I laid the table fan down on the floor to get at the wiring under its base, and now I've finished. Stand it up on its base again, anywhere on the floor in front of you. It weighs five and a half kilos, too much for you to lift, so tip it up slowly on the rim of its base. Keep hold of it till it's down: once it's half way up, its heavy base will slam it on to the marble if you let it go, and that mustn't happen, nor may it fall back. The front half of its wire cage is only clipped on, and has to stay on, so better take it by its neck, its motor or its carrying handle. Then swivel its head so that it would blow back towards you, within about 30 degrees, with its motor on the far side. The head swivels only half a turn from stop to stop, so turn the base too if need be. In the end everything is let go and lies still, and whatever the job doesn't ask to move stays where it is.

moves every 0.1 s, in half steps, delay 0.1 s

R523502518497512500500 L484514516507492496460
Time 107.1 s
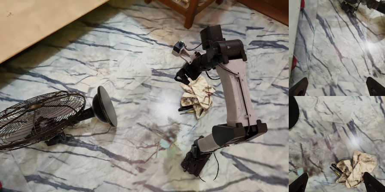C563 R538643351463587532564499577095 L430645225465588532566499575086

R547504534496526501500 L467528530516486494460
R593510558493550501500 L432548556531474490479
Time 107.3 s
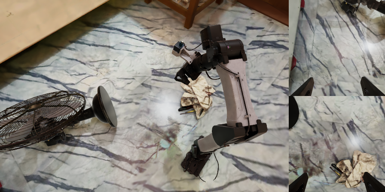C563 R540643353464588533567499575095 L429647225465588533564497576056

R628514573490568498500 L403558581544464490500
R651514572490576498500 L378558597555456491500
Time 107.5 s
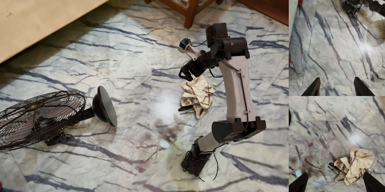C563 R550645359470589536578501563095 L424654230467588535558489581056

R659514566490578498500 L366550601561452496500
R665516548492578499500 L359538602568452498500
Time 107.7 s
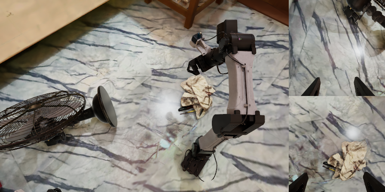C563 R567647366481590539591502540095 L413663238466584542545475586056

R667516535492578499500 L354532600572452500500
R669520518493578501500 L352530600575452500500
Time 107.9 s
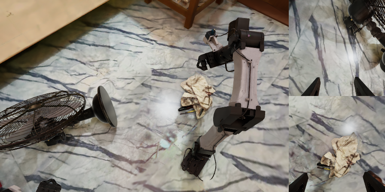C563 R577648368488591540597502525095 L406668244463580548536465586056

R668520511493578501500 L353532599577454499500
R669522497493576501500 L355530597583456496500
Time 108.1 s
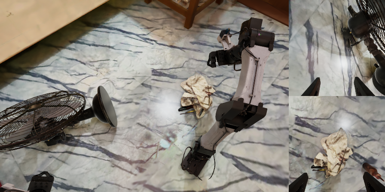C563 R591650369496592539600503505095 L396674251459573554524451584056

R670520489494576499500 L353528596587458495500
R669524471494574499500 L359530594591460494500
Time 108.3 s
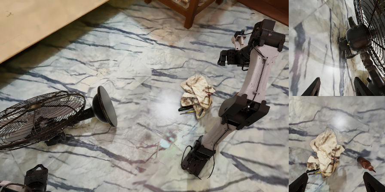C563 R606652369503593538599503485095 L387681258455565561512437576056

R665524461494574499500 L367528593596464493500
R662524448496572501500 L384522589591472494500
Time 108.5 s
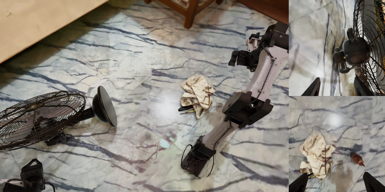C563 R620654366510593534594502466095 L377689264451555567501423564056

R660526439497572500500 L399512584586480496500
R639526436497564500500 L417492579569486502500
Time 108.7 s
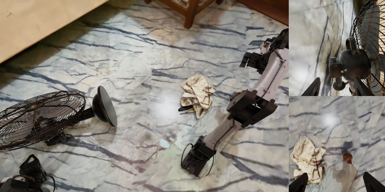C563 R633657361516594531586502449095 L370697270448546572491413549056

R619522440497558500500 L427470579556492508500
R588514456499544498500 L443448569543496514500
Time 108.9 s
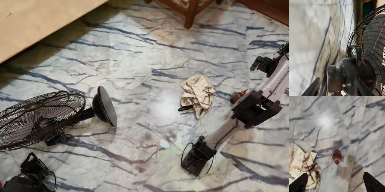C563 R646659354522594526574501433095 L363701275445536575487407535056

R567510465499534498500 L457446561531500516500
R536506478499520498500 L475458539520502512500
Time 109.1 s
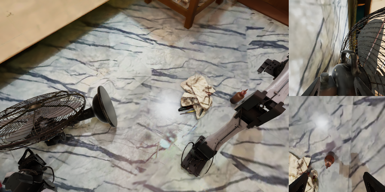C563 R650660352524594524569501427095 L360698280444530577489405529056

R518504490499512498500 L482470523512502508500
R507502496499506498500 L489480512508500506500
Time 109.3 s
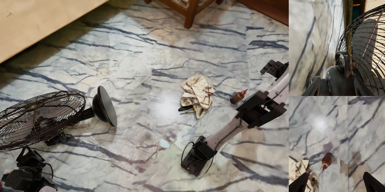C563 R651660351525594524567501426095 L360697280444528578489404527056

R507502499 L489482509506500508500
R506502498 L489482509506502508500
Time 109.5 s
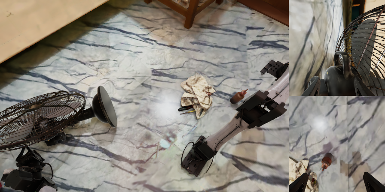C563 R651660351525594524567501426095 L360697281443528578490404526056

R504502499 L489484509505502506500
R504502499 L492488509504502505500
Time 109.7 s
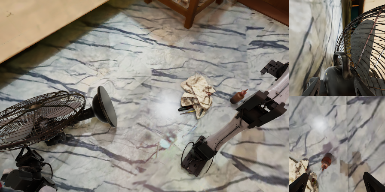C563 R651660351525594523567501426095 L359696281443526578491404526056

R503502500 L497490505
L500494503
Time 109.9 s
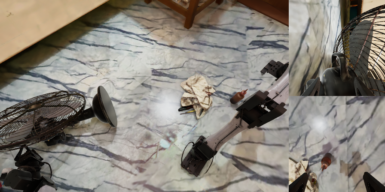C563 R652660351525594523566500425095 L358695281443525578492404525056

hold
hold
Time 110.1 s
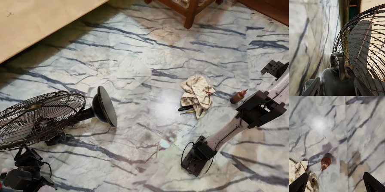C563 R652660351526594523566500425095 L358695282443525579492403525056

hold
hold
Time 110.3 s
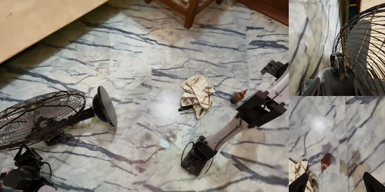C563 R652660351525594523566500425095 L358695282443524579492403525056

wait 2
L490504516501498502492
L481506534503498503492
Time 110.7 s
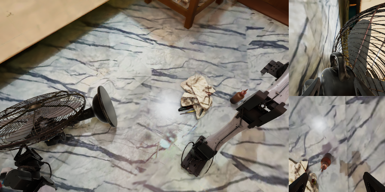C563 R652660351525594523566500425095 L357695283444524579493403524051

L472510547504498502495
L473512551
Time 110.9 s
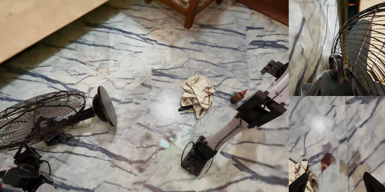C563 R652660351525594523566500425095 L355695288444521580495403522048

L469512547
L466516541497494497500
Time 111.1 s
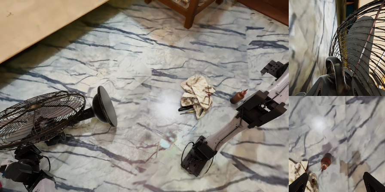C563 R652660351525594523566500425095 L354695291445520581496402521048

L468522534496494495500
L473528527495494494500
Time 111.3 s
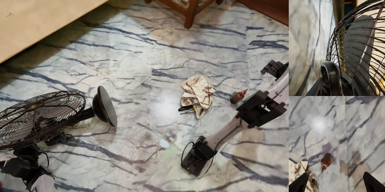C563 R652660351525594523566500425095 L350694296444518581498402520048

L481532518494494492500
L485530513494494492500
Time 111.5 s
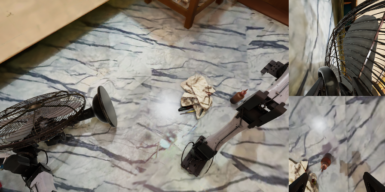C563 R652660351525594523566500425095 L349695297444518581498402520048

L491524505494494492500
L496520501495496494500
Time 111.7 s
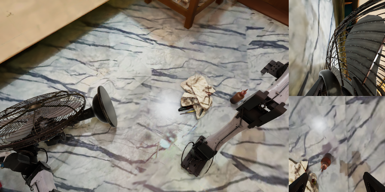C563 R652660351525594523566500425095 L348697298444519581497402521048

L499518498495496494500
L497516497495496494500
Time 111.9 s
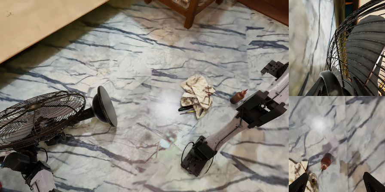C563 R652660351525594523566500425095 L348697298444519580496402521048

L497516497496496495500
L497516497496496495500
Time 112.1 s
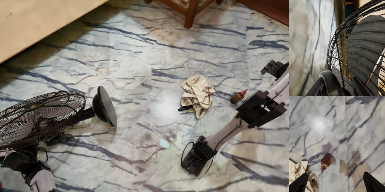C563 R652660351525594523566500425095 L348697298444520580496402521048

L499514498496496495500
L499510498
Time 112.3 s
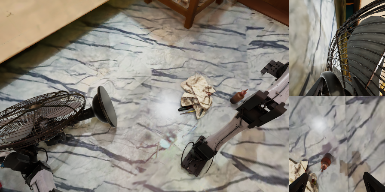C563 R652660351525594523566500425095 L348698298443521580495403522048

L500504500
hold
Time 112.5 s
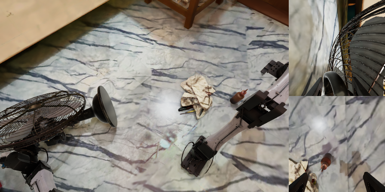C563 R652660351525594523566500425095 L348699298443522579494403523048

hold
hold
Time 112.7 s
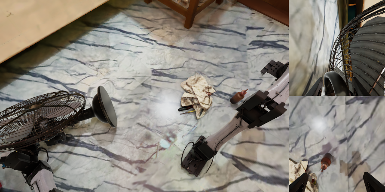C563 R652660351525594523566500425095 L348699298443523579493403523048

hold
L500496500501500502460
L500498500501500502460
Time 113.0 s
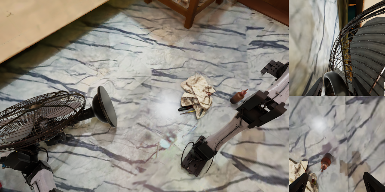C563 R652660351525594523566500425095 L347698298442522579493403522033

L502504499500500500468
L500502497498502504468
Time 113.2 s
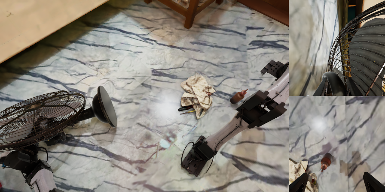C563 R652660351525594523566500425095 L347698298442522579492403522033

L500502497498502504468
L500502497
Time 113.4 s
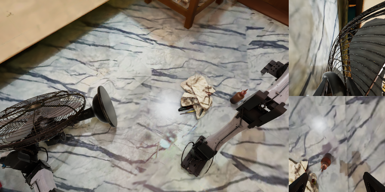C563 R652660351525594523566500425095 L347698298442523578491403522033

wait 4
L500502497
hold
L500502497
L500502497
L500502497
hold
hold
hold
L500484497499502506490
L499466498501502510490
L500440500502502514490
L501412502504502520490
L505376503503502529490
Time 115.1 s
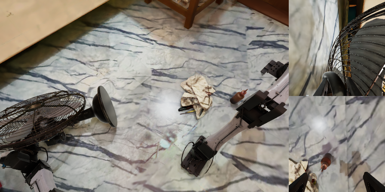C563 R652660351525594523566500425095 L347698298442523578490403522032

L509338505504502539490
L519312507503504547490
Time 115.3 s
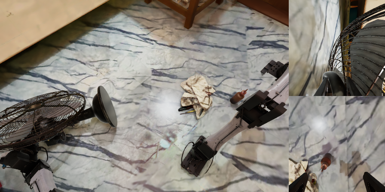C563 R652660351525594523566500425095 L348698297441528576486404525029

L527284514503506557471
L538252521504508570473
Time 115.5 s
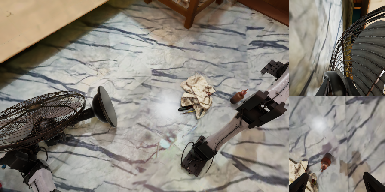C563 R652660351525594523566500425095 L348698296441531574484405527027

L548220530505512581474
L563186541506514591475
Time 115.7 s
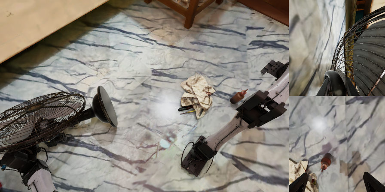C563 R652660351525594523566500425095 L349698295440534572483406530026

L578158550505516600475
L594138560506520607490
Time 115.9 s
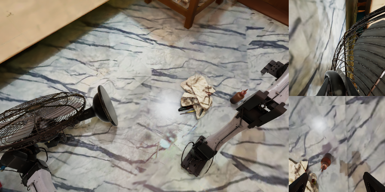C563 R652660351525594523566500425095 L351694293437538568483408536026

L606120571508524613490
L622108584512530620490
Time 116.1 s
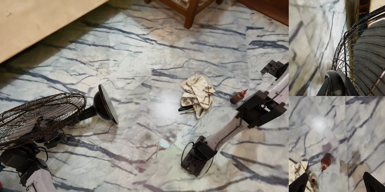C563 R652660351525594523566500425095 L353690291435542563483411542026

L635094596512536628490
L626110601518542625490
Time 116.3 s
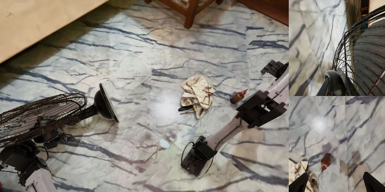C563 R652660351525594523566500425095 L355685291432543560485412546026

L640104612518546628490
L657108617517548629490
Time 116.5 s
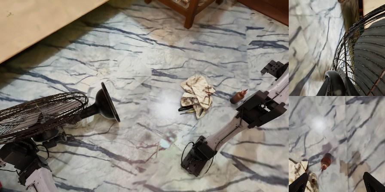C563 R652660351525594523566500425095 L358678293430539560492412548026

L674116615514548629490
L688128614511548629490
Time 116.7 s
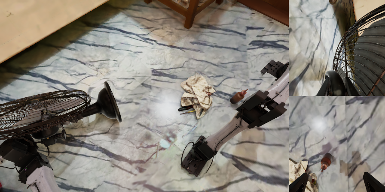C563 R652660351525594523566500425095 L362667296428533561502413550026

L698152613507548624490
L701182611505546618490
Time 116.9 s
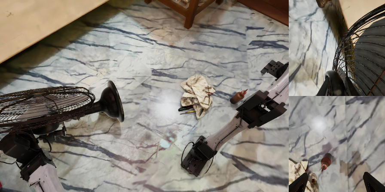C563 R652660351525594523566500425095 L367658299426527562511415551026

L698222603504546608490
L688264591501542598490
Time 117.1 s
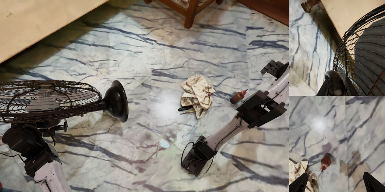C563 R652660351525594523566500425095 L376644305427517566527419552026

L669310575498536585490
L645354556496528571490
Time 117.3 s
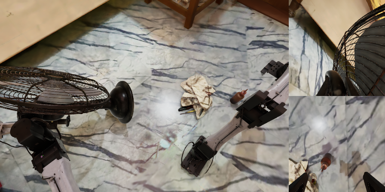C563 R652660351525594523566500425095 L389630313431504573547426548026

L614392537495520559490
L589424522493512548490
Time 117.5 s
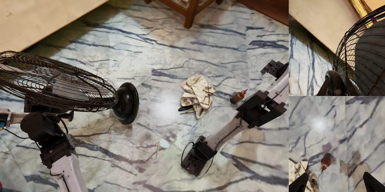C563 R652660351525594523566500425095 L396625317434498576555430546026

L562448509491506539490
L544464503490502532490
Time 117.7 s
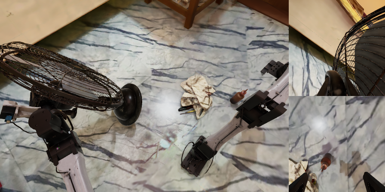C563 R652660351525594523566500425095 L402621320437494577561434544025

L526474494491500526490
L514482491491500523490
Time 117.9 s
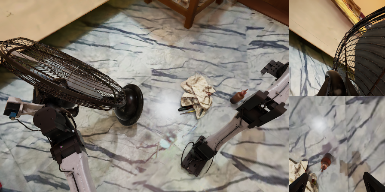C563 R652660351525594523566500425095 L404619320438493578562435544025

L508486488489500522490
L507488489491500520490
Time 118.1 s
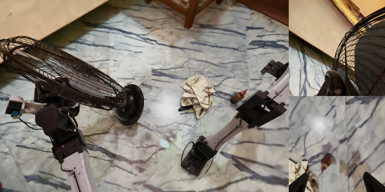C563 R652660351525594523566500425095 L405619321438492578562435544025

L507490489491500520490
L507490489491500520490
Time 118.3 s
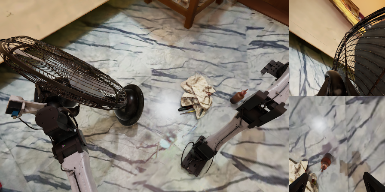C563 R652660351525594523566500425095 L405619320438492578563435543025

L505490491490500519490
L503490495490500519490
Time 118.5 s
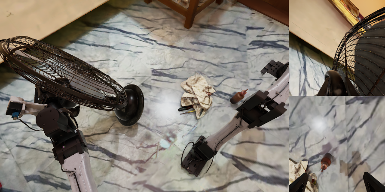C563 R652660351525594523566500425095 L405619320438491578563435543025

L501492494488500517490
L499494496488498517490
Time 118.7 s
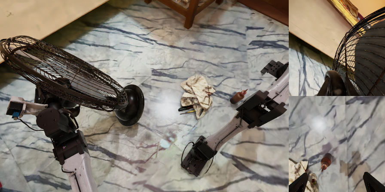C563 R652660351525594523566500425095 L406618320439491579564436542025

L495494494490496516490
L492498494490494513490
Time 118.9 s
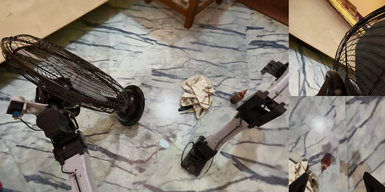C563 R652660351525594523566500425095 L407618320441490580567438542025

L488500492493492511490
L482504491495490507490
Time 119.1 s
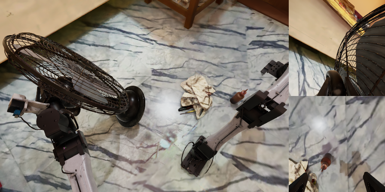C563 R652660351525594523566500425095 L408617321442490581569441542025

L480504491495490504490
L480506491498490501490
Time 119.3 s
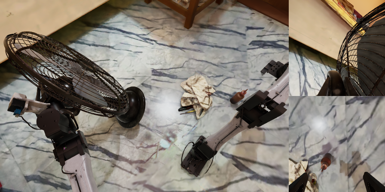C563 R652660351525594523566500425095 L409617321443490581570442542024

L481506493498490501490
L481506493498492501490
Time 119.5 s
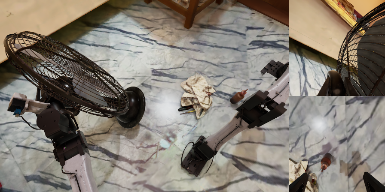C563 R652660351525594523566500425095 L408617320442490581570442543024

L481506493500492500490
L484506493500492500490
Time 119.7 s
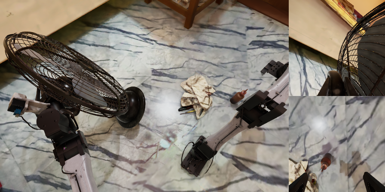C563 R652660351525594523566500425095 L408617320442490581570443543024

L485504494500494500490
L486504496
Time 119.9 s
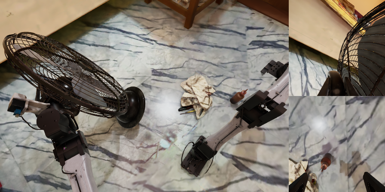C563 R652660351525594523566500425095 L408617320441490580569443544024

L489502496
L490502498
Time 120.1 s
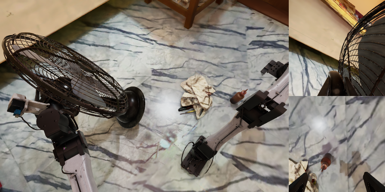C563 R652660351525594523566500425095 L407618320440491579569443545024

L494500499
hold
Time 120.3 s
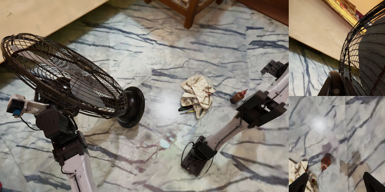C563 R652660351525594523566500425095 L406618319439491579568444546024

hold
L505496503
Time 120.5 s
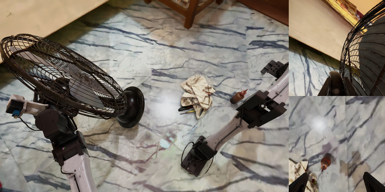C563 R652660351525594523566500425095 L405618319439491578568444547023

L507494505
L507494505
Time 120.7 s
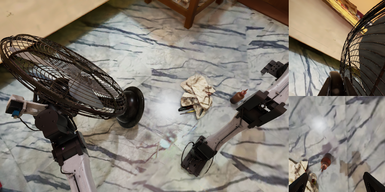C563 R652660351525594523566500425095 L405618319438491578568444547023

L508494504
L509494505
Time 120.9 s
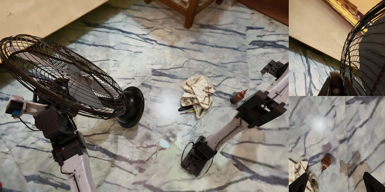C563 R652660351525594523566500425095 L405619319438491578568444547023

L509494505
L509494505
L518490506501504502490
L528486508501504504490
L543480514501506507490
L559472518500508513490
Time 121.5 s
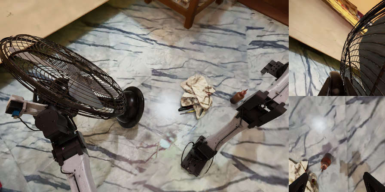C563 R652660351525594523566500425095 L406618320438490578568444547023

L577466524498512517490
L591464528495516519490
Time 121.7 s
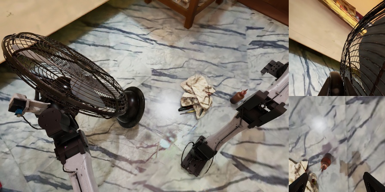C563 R652660351525594523566500425095 L410615322440486579572447546023

L601466531494522524490
L604470531494524524490
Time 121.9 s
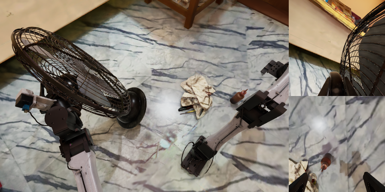C563 R652660351526594523566500425095 L418612325445482582578453542023

L605476527492528522490
L600484523491530520490
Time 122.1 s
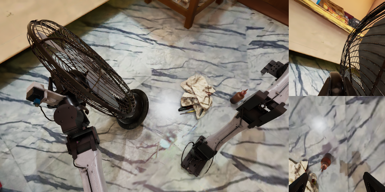C563 R652660351525594523566500425095 L425610327451479584583459538023

L594492513491532520490
L588498505491532518490
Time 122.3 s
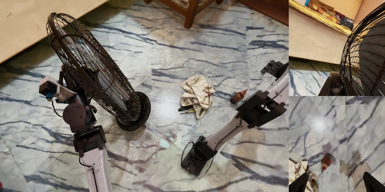C563 R652660351525594523566500425095 L436607330462475589590466529022

L577506493492528515490
L564510486492522509490
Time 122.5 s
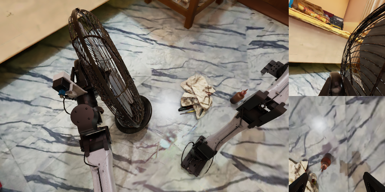C563 R652660351526594523566500425095 L449605332479471593597479515022

L546514477493516504490
L531516474493510498490
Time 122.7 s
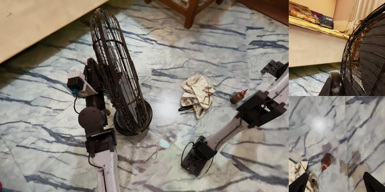C563 R652660351525594523566500425095 L460605331492469595599488504022

L511518470494502492490
L496516467493496488490
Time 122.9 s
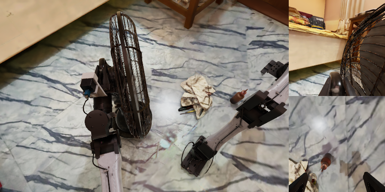C563 R652660351525594523566500425095 L466606330500468595600494498022

L486514467494490484490
L483512470495488481490
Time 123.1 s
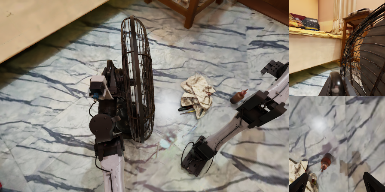C563 R652660351526594523566500425095 L470607328505466594600500494022

L485512473493486480490
L488510476492488478490
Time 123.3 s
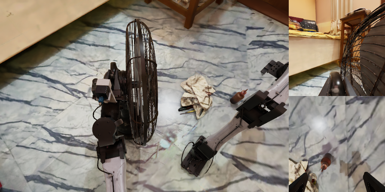C563 R652660351525594523566500425095 L474607326508465593600506493022

L485508479492486475490
L481506480493486472490
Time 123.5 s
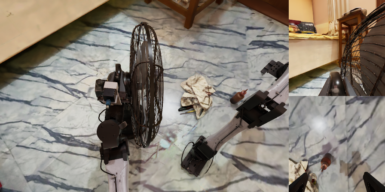C563 R652660351526594523566500425095 L476608325509465593599508494022

L489504483493486472490
L496504485493488472490
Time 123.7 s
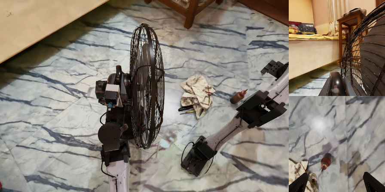C563 R652660351526594523566500425095 L477609324509464593599510495022

L500504487493490472490
L504504486493492472490
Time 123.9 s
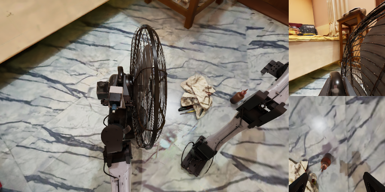C563 R652660351526594523566500425095 L479609323507463593599512497022

L507504486493494472490
L513504487491496474490
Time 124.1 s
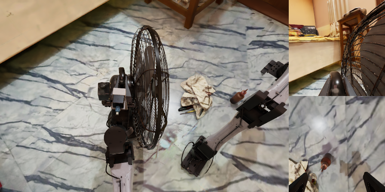C563 R652660351526594523566500425095 L479610322505462593599513500022

L519504489491500476490
L527506488492504478490
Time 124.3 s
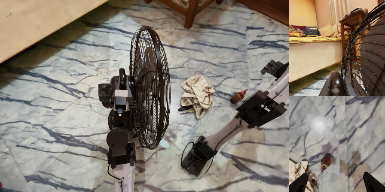C563 R652660351526594523566500425095 L480610322503462592599514503022

L532506489491506479490
L538506489492510481490
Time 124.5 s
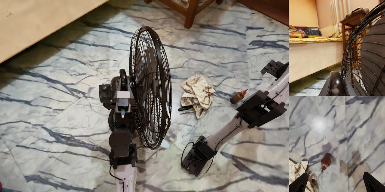C563 R652660351526594523566500425095 L480610321501461592599514505022

L543506493490512482490
L549508493490516482490
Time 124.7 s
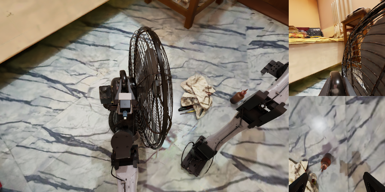C563 R652660351526594523566500425095 L480611320499460592599514507022

L553508492490518485490
L555510494490518485490
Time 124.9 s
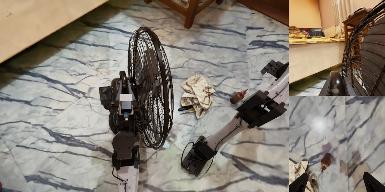C563 R652660351526594523566500425095 L480611320497460592599514509022

L555510494488520486490
L553510495488522486490
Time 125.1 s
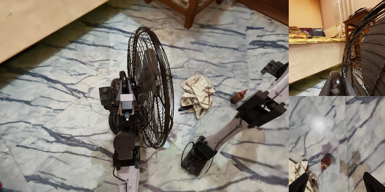C563 R652660351526594523566500425095 L480611320496460592598514510022

L553510495488524486490
L553510495488524486490
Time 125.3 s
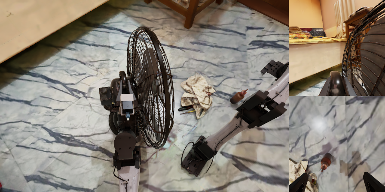C563 R652660351526594523566500425095 L480611320496460592598514510022

L553510495488524486490
L553510495488524486490
L553510495488524486490
L553510495488524486490
L553510495488524486490
L555508494488524486490
L553510495488524486490
L553510495488524486490
L553510495488524486490
L500500500500500500490
hold
L506500501
L508500501
L507500499500508500490
L507500499500512500490
L506500498500522500490
L505500496500530500490
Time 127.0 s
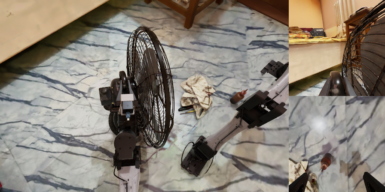C563 R652660351526594523566500425095 L480611320496460592598514510022

L503500495499538498490
L502500493499542498490
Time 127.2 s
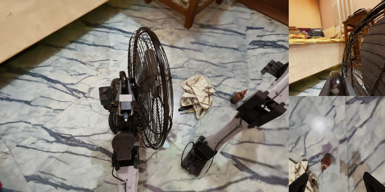C563 R652660351526594523566500425095 L480611320502460591599514504022

L503500495499542498490
L505500496499538498490
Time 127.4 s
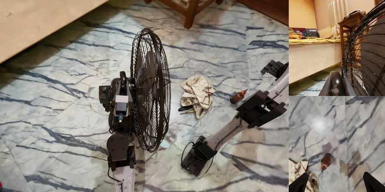C563 R652660351526594523566500425095 L479611319511459591599514494022

L506500498499532498490
L506500498497526500490
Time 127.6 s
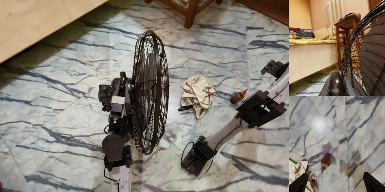C563 R652660351526594523566500425095 L479611319516459590598514488022

L507500499497520500490
L508500501496516498490
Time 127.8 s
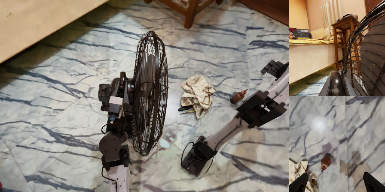C563 R652660351526594523566500425095 L479611318518459589598514486022

L508500501496514498490
L508500501496512498490
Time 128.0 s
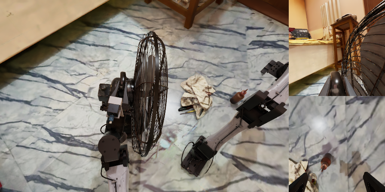C563 R652660351526594523566500425095 L479611318519459589598514486022

L507500502496512498490
L507500502496510498490
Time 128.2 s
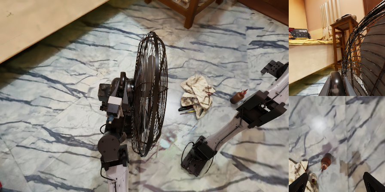C563 R652660351526594523566500425095 L479611318520459589598514484022

L507500502496508498490
L507500502496506498490
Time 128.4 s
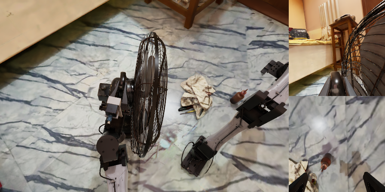C563 R652660351526594523566500425095 L479611318521459589598514483022

L507500502
L507500502
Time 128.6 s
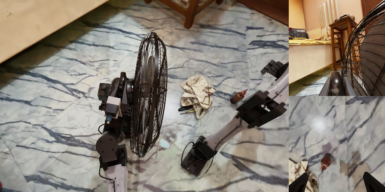C563 R652660351526594523566500425095 L479611318522459588597514482022

L507500502
L507500502
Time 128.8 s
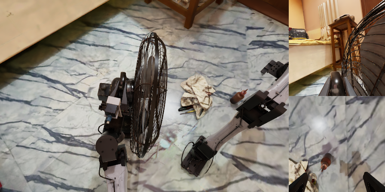C563 R652660351526594523566500425095 L479611318522459588597514482022

L507500502
L507500502497502497517
L507500502497502497517
L505500503497502497515
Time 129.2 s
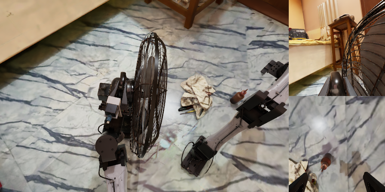C563 R652660351526594523566500425095 L479609318523458588597517483036

L504512505494502489500
L504518505491504489500
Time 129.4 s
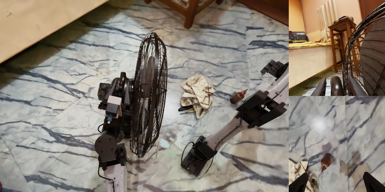C563 R652660351526594523566500425095 L479608318523458588597518483037

L503516503494504489500
L499516490496508493500
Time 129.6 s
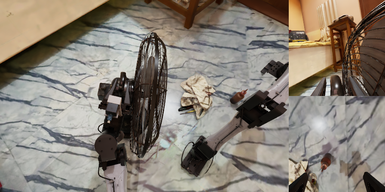C563 R652660351526594523566500425095 L479609318523459588597516482037

L498516478499514496500
L491514455499524498500
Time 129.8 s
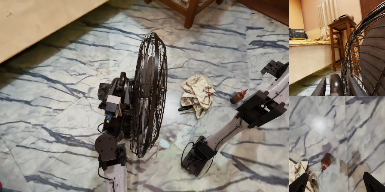C563 R652660351526594523566500425095 L479612318525461589597514478037

L485502432503532500500
L471474409509530498500
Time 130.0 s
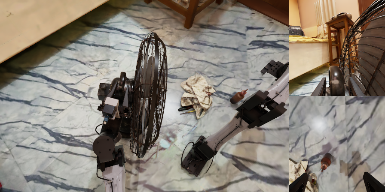C563 R652660351526594523566500425095 L476615315531463588595512472037

L469448393513524494500
L472408382517504489500
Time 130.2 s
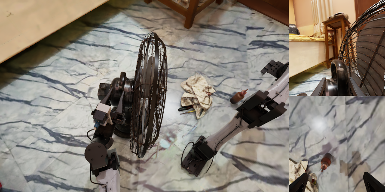C563 R652660351526594523566500425095 L473614310533462586594510468037

L481380378520488483500
L517368377520482481500
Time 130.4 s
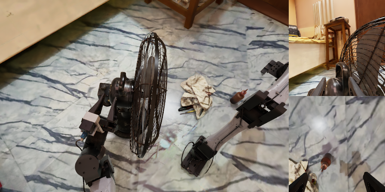C563 R652660351526594523566500425095 L470606301530457585595509470037

L532376382518476475500
L555412400508478470500
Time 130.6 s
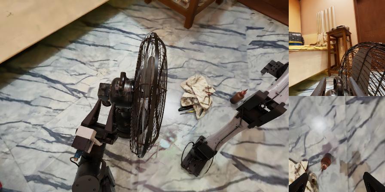C563 R652660351526594523566500425095 L476589287524447581597508476037

L570444418500484466500
L583476437492488468500
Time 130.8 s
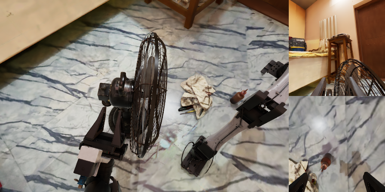C563 R652660351526594523566500425095 L486582279521442579597501475037

L587494448487490472500
L596518472480490475500
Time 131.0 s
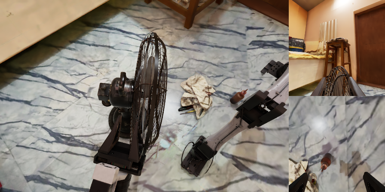C563 R652660351526594523566500425095 L494579274520441578596496472037

L602534488474490478500
L601560518465480483500
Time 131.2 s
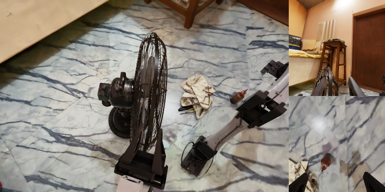C563 R652660351526594523566500425095 L510580270521444580594487467037

L596572537459470488500
L577590558452452496500
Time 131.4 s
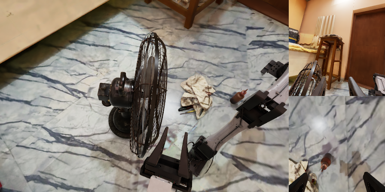C563 R652660351526594523566500425095 L519585271520450584593483468037

L561596567449438501500
L530606564448422507500
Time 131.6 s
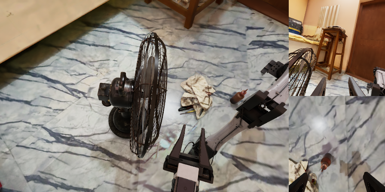C563 R652660351526594523566500425095 L529594278512463592596480480037

L504608554451412510500
L469608541453404513500
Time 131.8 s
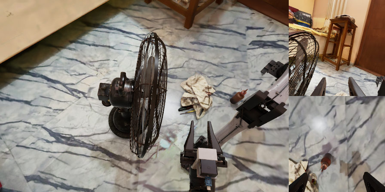C563 R652660351526594523566500425095 L534604283497476597599483499037

L449606529455402514500
L431586511463410512500
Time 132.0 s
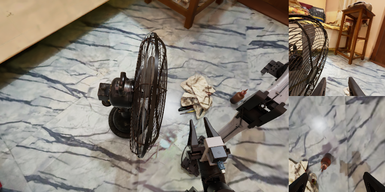C563 R652660351526594523566500425095 L532616288470489595595492529037

L426568499469420510500
L429542489478436508500
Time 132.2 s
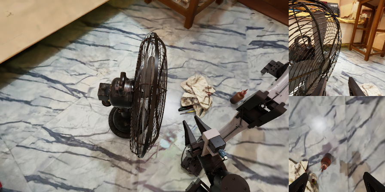C563 R652660351526594523566500425095 L528622289454494589589498546037

L433526488484450506500
L450510490490468503500
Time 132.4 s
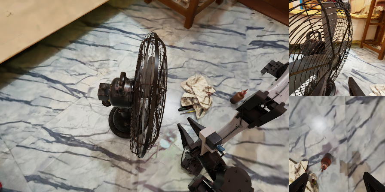C563 R652660351526594523566500425095 L525624288446496584584500554037

L465502493494480502500
L483498496497490500500
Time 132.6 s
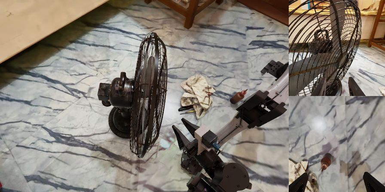C563 R652660351526594523566500425095 L522624288441498581581503559037

L490496498499494498500
L492496499
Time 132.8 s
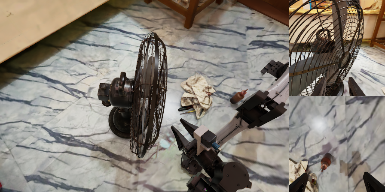C563 R652660351526594523566500425095 L522625287441498581581503559037

L493494498
L494496499
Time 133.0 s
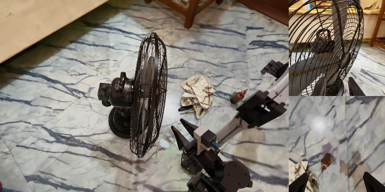C563 R652660351526594523566500425095 L522624287441498580580503559037

L494498499
L497498500
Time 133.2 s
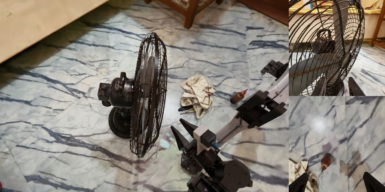C563 R652660351526594523566500425095 L521624287440498580580503560037

hold
hold
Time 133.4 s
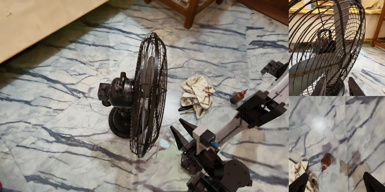C563 R652660351526594523566500425095 L521624287440498580580503560037

hold
L492498499501500502463
L483498501501498502463
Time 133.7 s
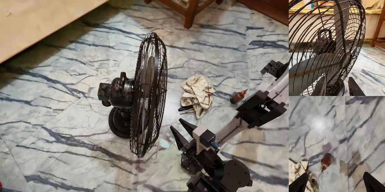C563 R652660351526594523566500425095 L520624288439498579579502561009

L466498503500498500484
L452502501
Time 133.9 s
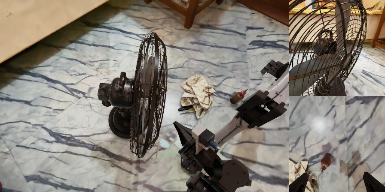C563 R652660351526594523566500425095 L519624288438498578578502562000

L438500497
L430494494
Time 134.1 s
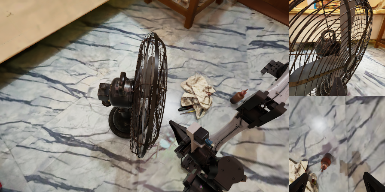C563 R652660351526594523566500425095 L514623288436498577577502564000

L432496478498508501500
L441502463498512501500
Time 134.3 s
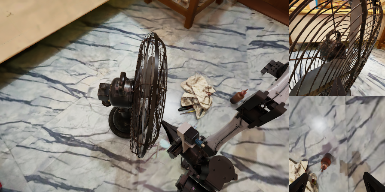C563 R652660351526594523566500425095 L508622288437498578578502563000

L436508452498510501500
L425508448497506500500
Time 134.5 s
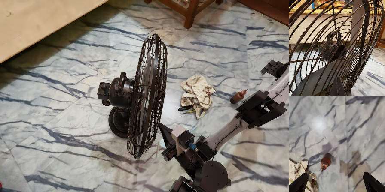C563 R652660351526594523566500425095 L503622283441499581581502559000

L421506452
L419506456497504500500
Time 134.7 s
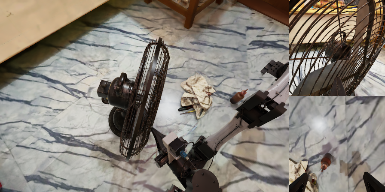C563 R652660351526594523566500425095 L497622280442499581581503558000

L418508464
L419508468
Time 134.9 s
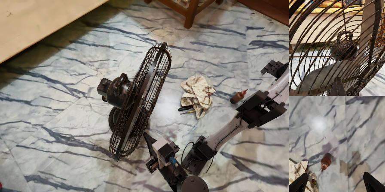C563 R652660351526594523566500425095 L492622277442500581581503558000

L421508477
L426508483
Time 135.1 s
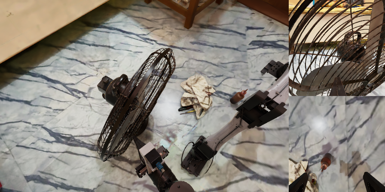C563 R652660351526594523566500425095 L483622275441500580580503559000

L427510490499506498500
L428510495499508498500
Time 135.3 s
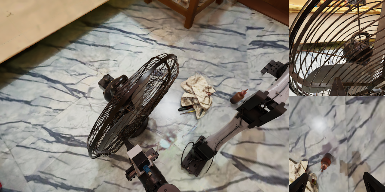C563 R652660351526594523566500425095 L477622274440500580580502560000

L439512501499508498500
L448514507500510500500
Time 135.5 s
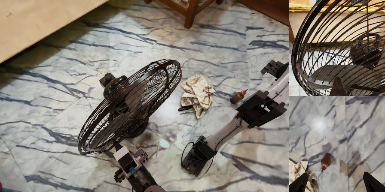C563 R652660351526594523566500425095 L469621273438501579579502562000

L465516514498510501500
L472516516498510501500
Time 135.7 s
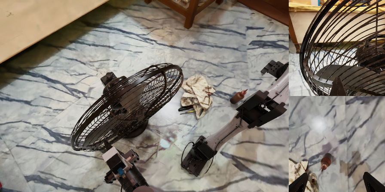C563 R652660351526594523566500425095 L465622273438501579579501562000

L482514515498510501500
L487514516498510501500
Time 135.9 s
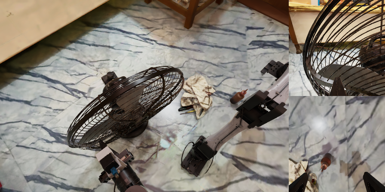C563 R652660351526594523566500425095 L461622273439501579579501561000

L496514514498508501500
L503514513500508500500
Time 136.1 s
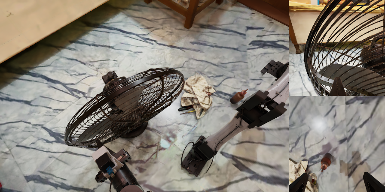C563 R652660351526594523566500425095 L460622273439501579579501561000

L507514512500506500500
L509512511500506500500
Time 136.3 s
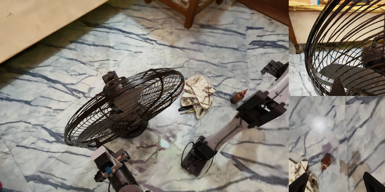C563 R652660351526594523566500425095 L460622273439501579579501561000

L509512511500506500500
L509512511500506500500
L509512511500506500500
L508512509498506501500
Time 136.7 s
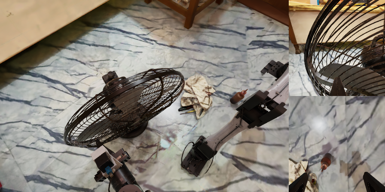C563 R652660351526594523566500425095 L461623274440501580580501560000

L505506506
L504502505
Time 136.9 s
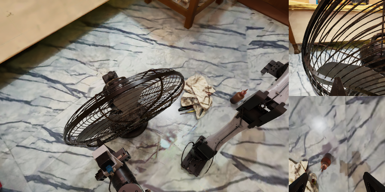C563 R652660351526594523566500425095 L461624275441502581581502559000

hold
hold
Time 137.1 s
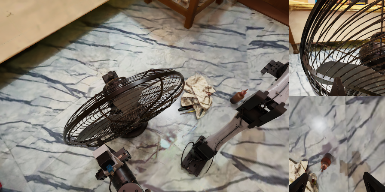C563 R652660351526594523566500425095 L461624275441502581581502559000

L511500485
L520500471
L530502436
L537494404
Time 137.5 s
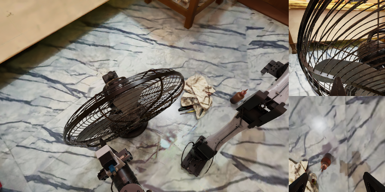C563 R652660351526594523566500425095 L465625274445502583583502555000

L531492381503490500500
L521496376500486500500
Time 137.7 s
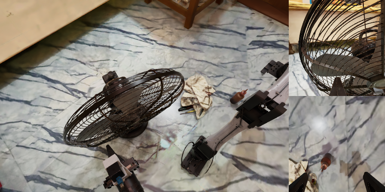C563 R652660351526594523566500425095 L471623266448499586586500552000

L505510394493482501500
L495518413488480502500
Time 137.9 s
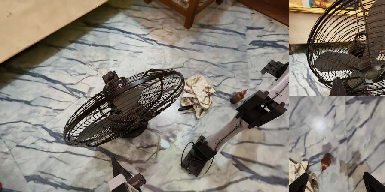C563 R652660351526594523566500425095 L475621257450497586587497550000

L481518443490478503500
L476518462490478503500
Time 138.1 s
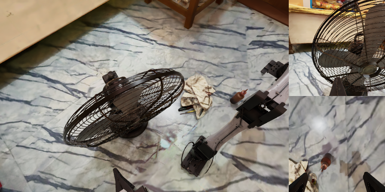C563 R652660351526594523566500425095 L476622253449498586586498551000

L475514474493480504500
L476508478494484502500
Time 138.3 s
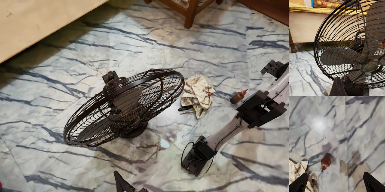C563 R652660351526594523566500425095 L475623252446499584584499554000

L481506480496488501500
L482504481496490501500
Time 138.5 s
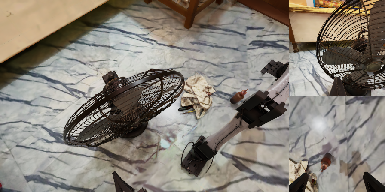C563 R652660351526594523566500425095 L474623251444500583583500556000

L486502483498492501500
L490498488500494500500
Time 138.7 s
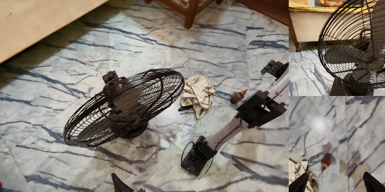C563 R652660351526594523566500425095 L473624250443500582582501557000

L495498494
hold
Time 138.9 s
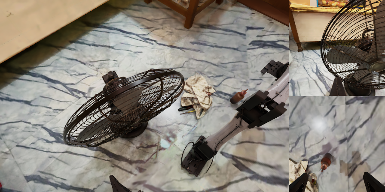C563 R652660351526594523566500425095 L472624249441500581581501559000

hold
hold
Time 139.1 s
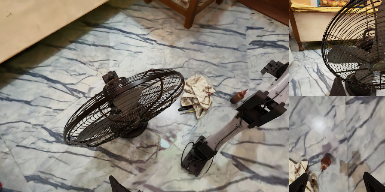C563 R652660351526594523566500425095 L472624249441500581581501559000

hold
hold
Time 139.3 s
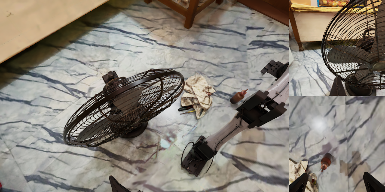C563 R652660351526594523566500425095 L472624249441500581581501559000

hold
hold
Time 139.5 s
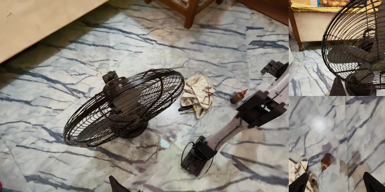C563 R652660351526594523566500425095 L472624249441500581581501559000

hold
hold
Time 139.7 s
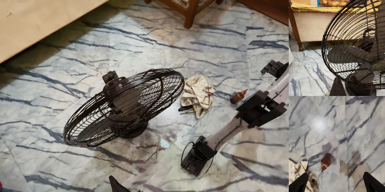C563 R652660351526594523566500425095 L472624249441500581581501559000

hold
hold
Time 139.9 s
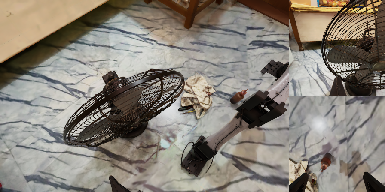C563 R652660351526594523566500425095 L472624249441500581581501559000

hold
hold
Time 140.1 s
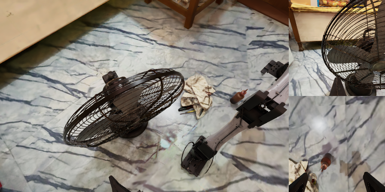C563 R652660351526594523566500425095 L472624249441500581581501559000

done
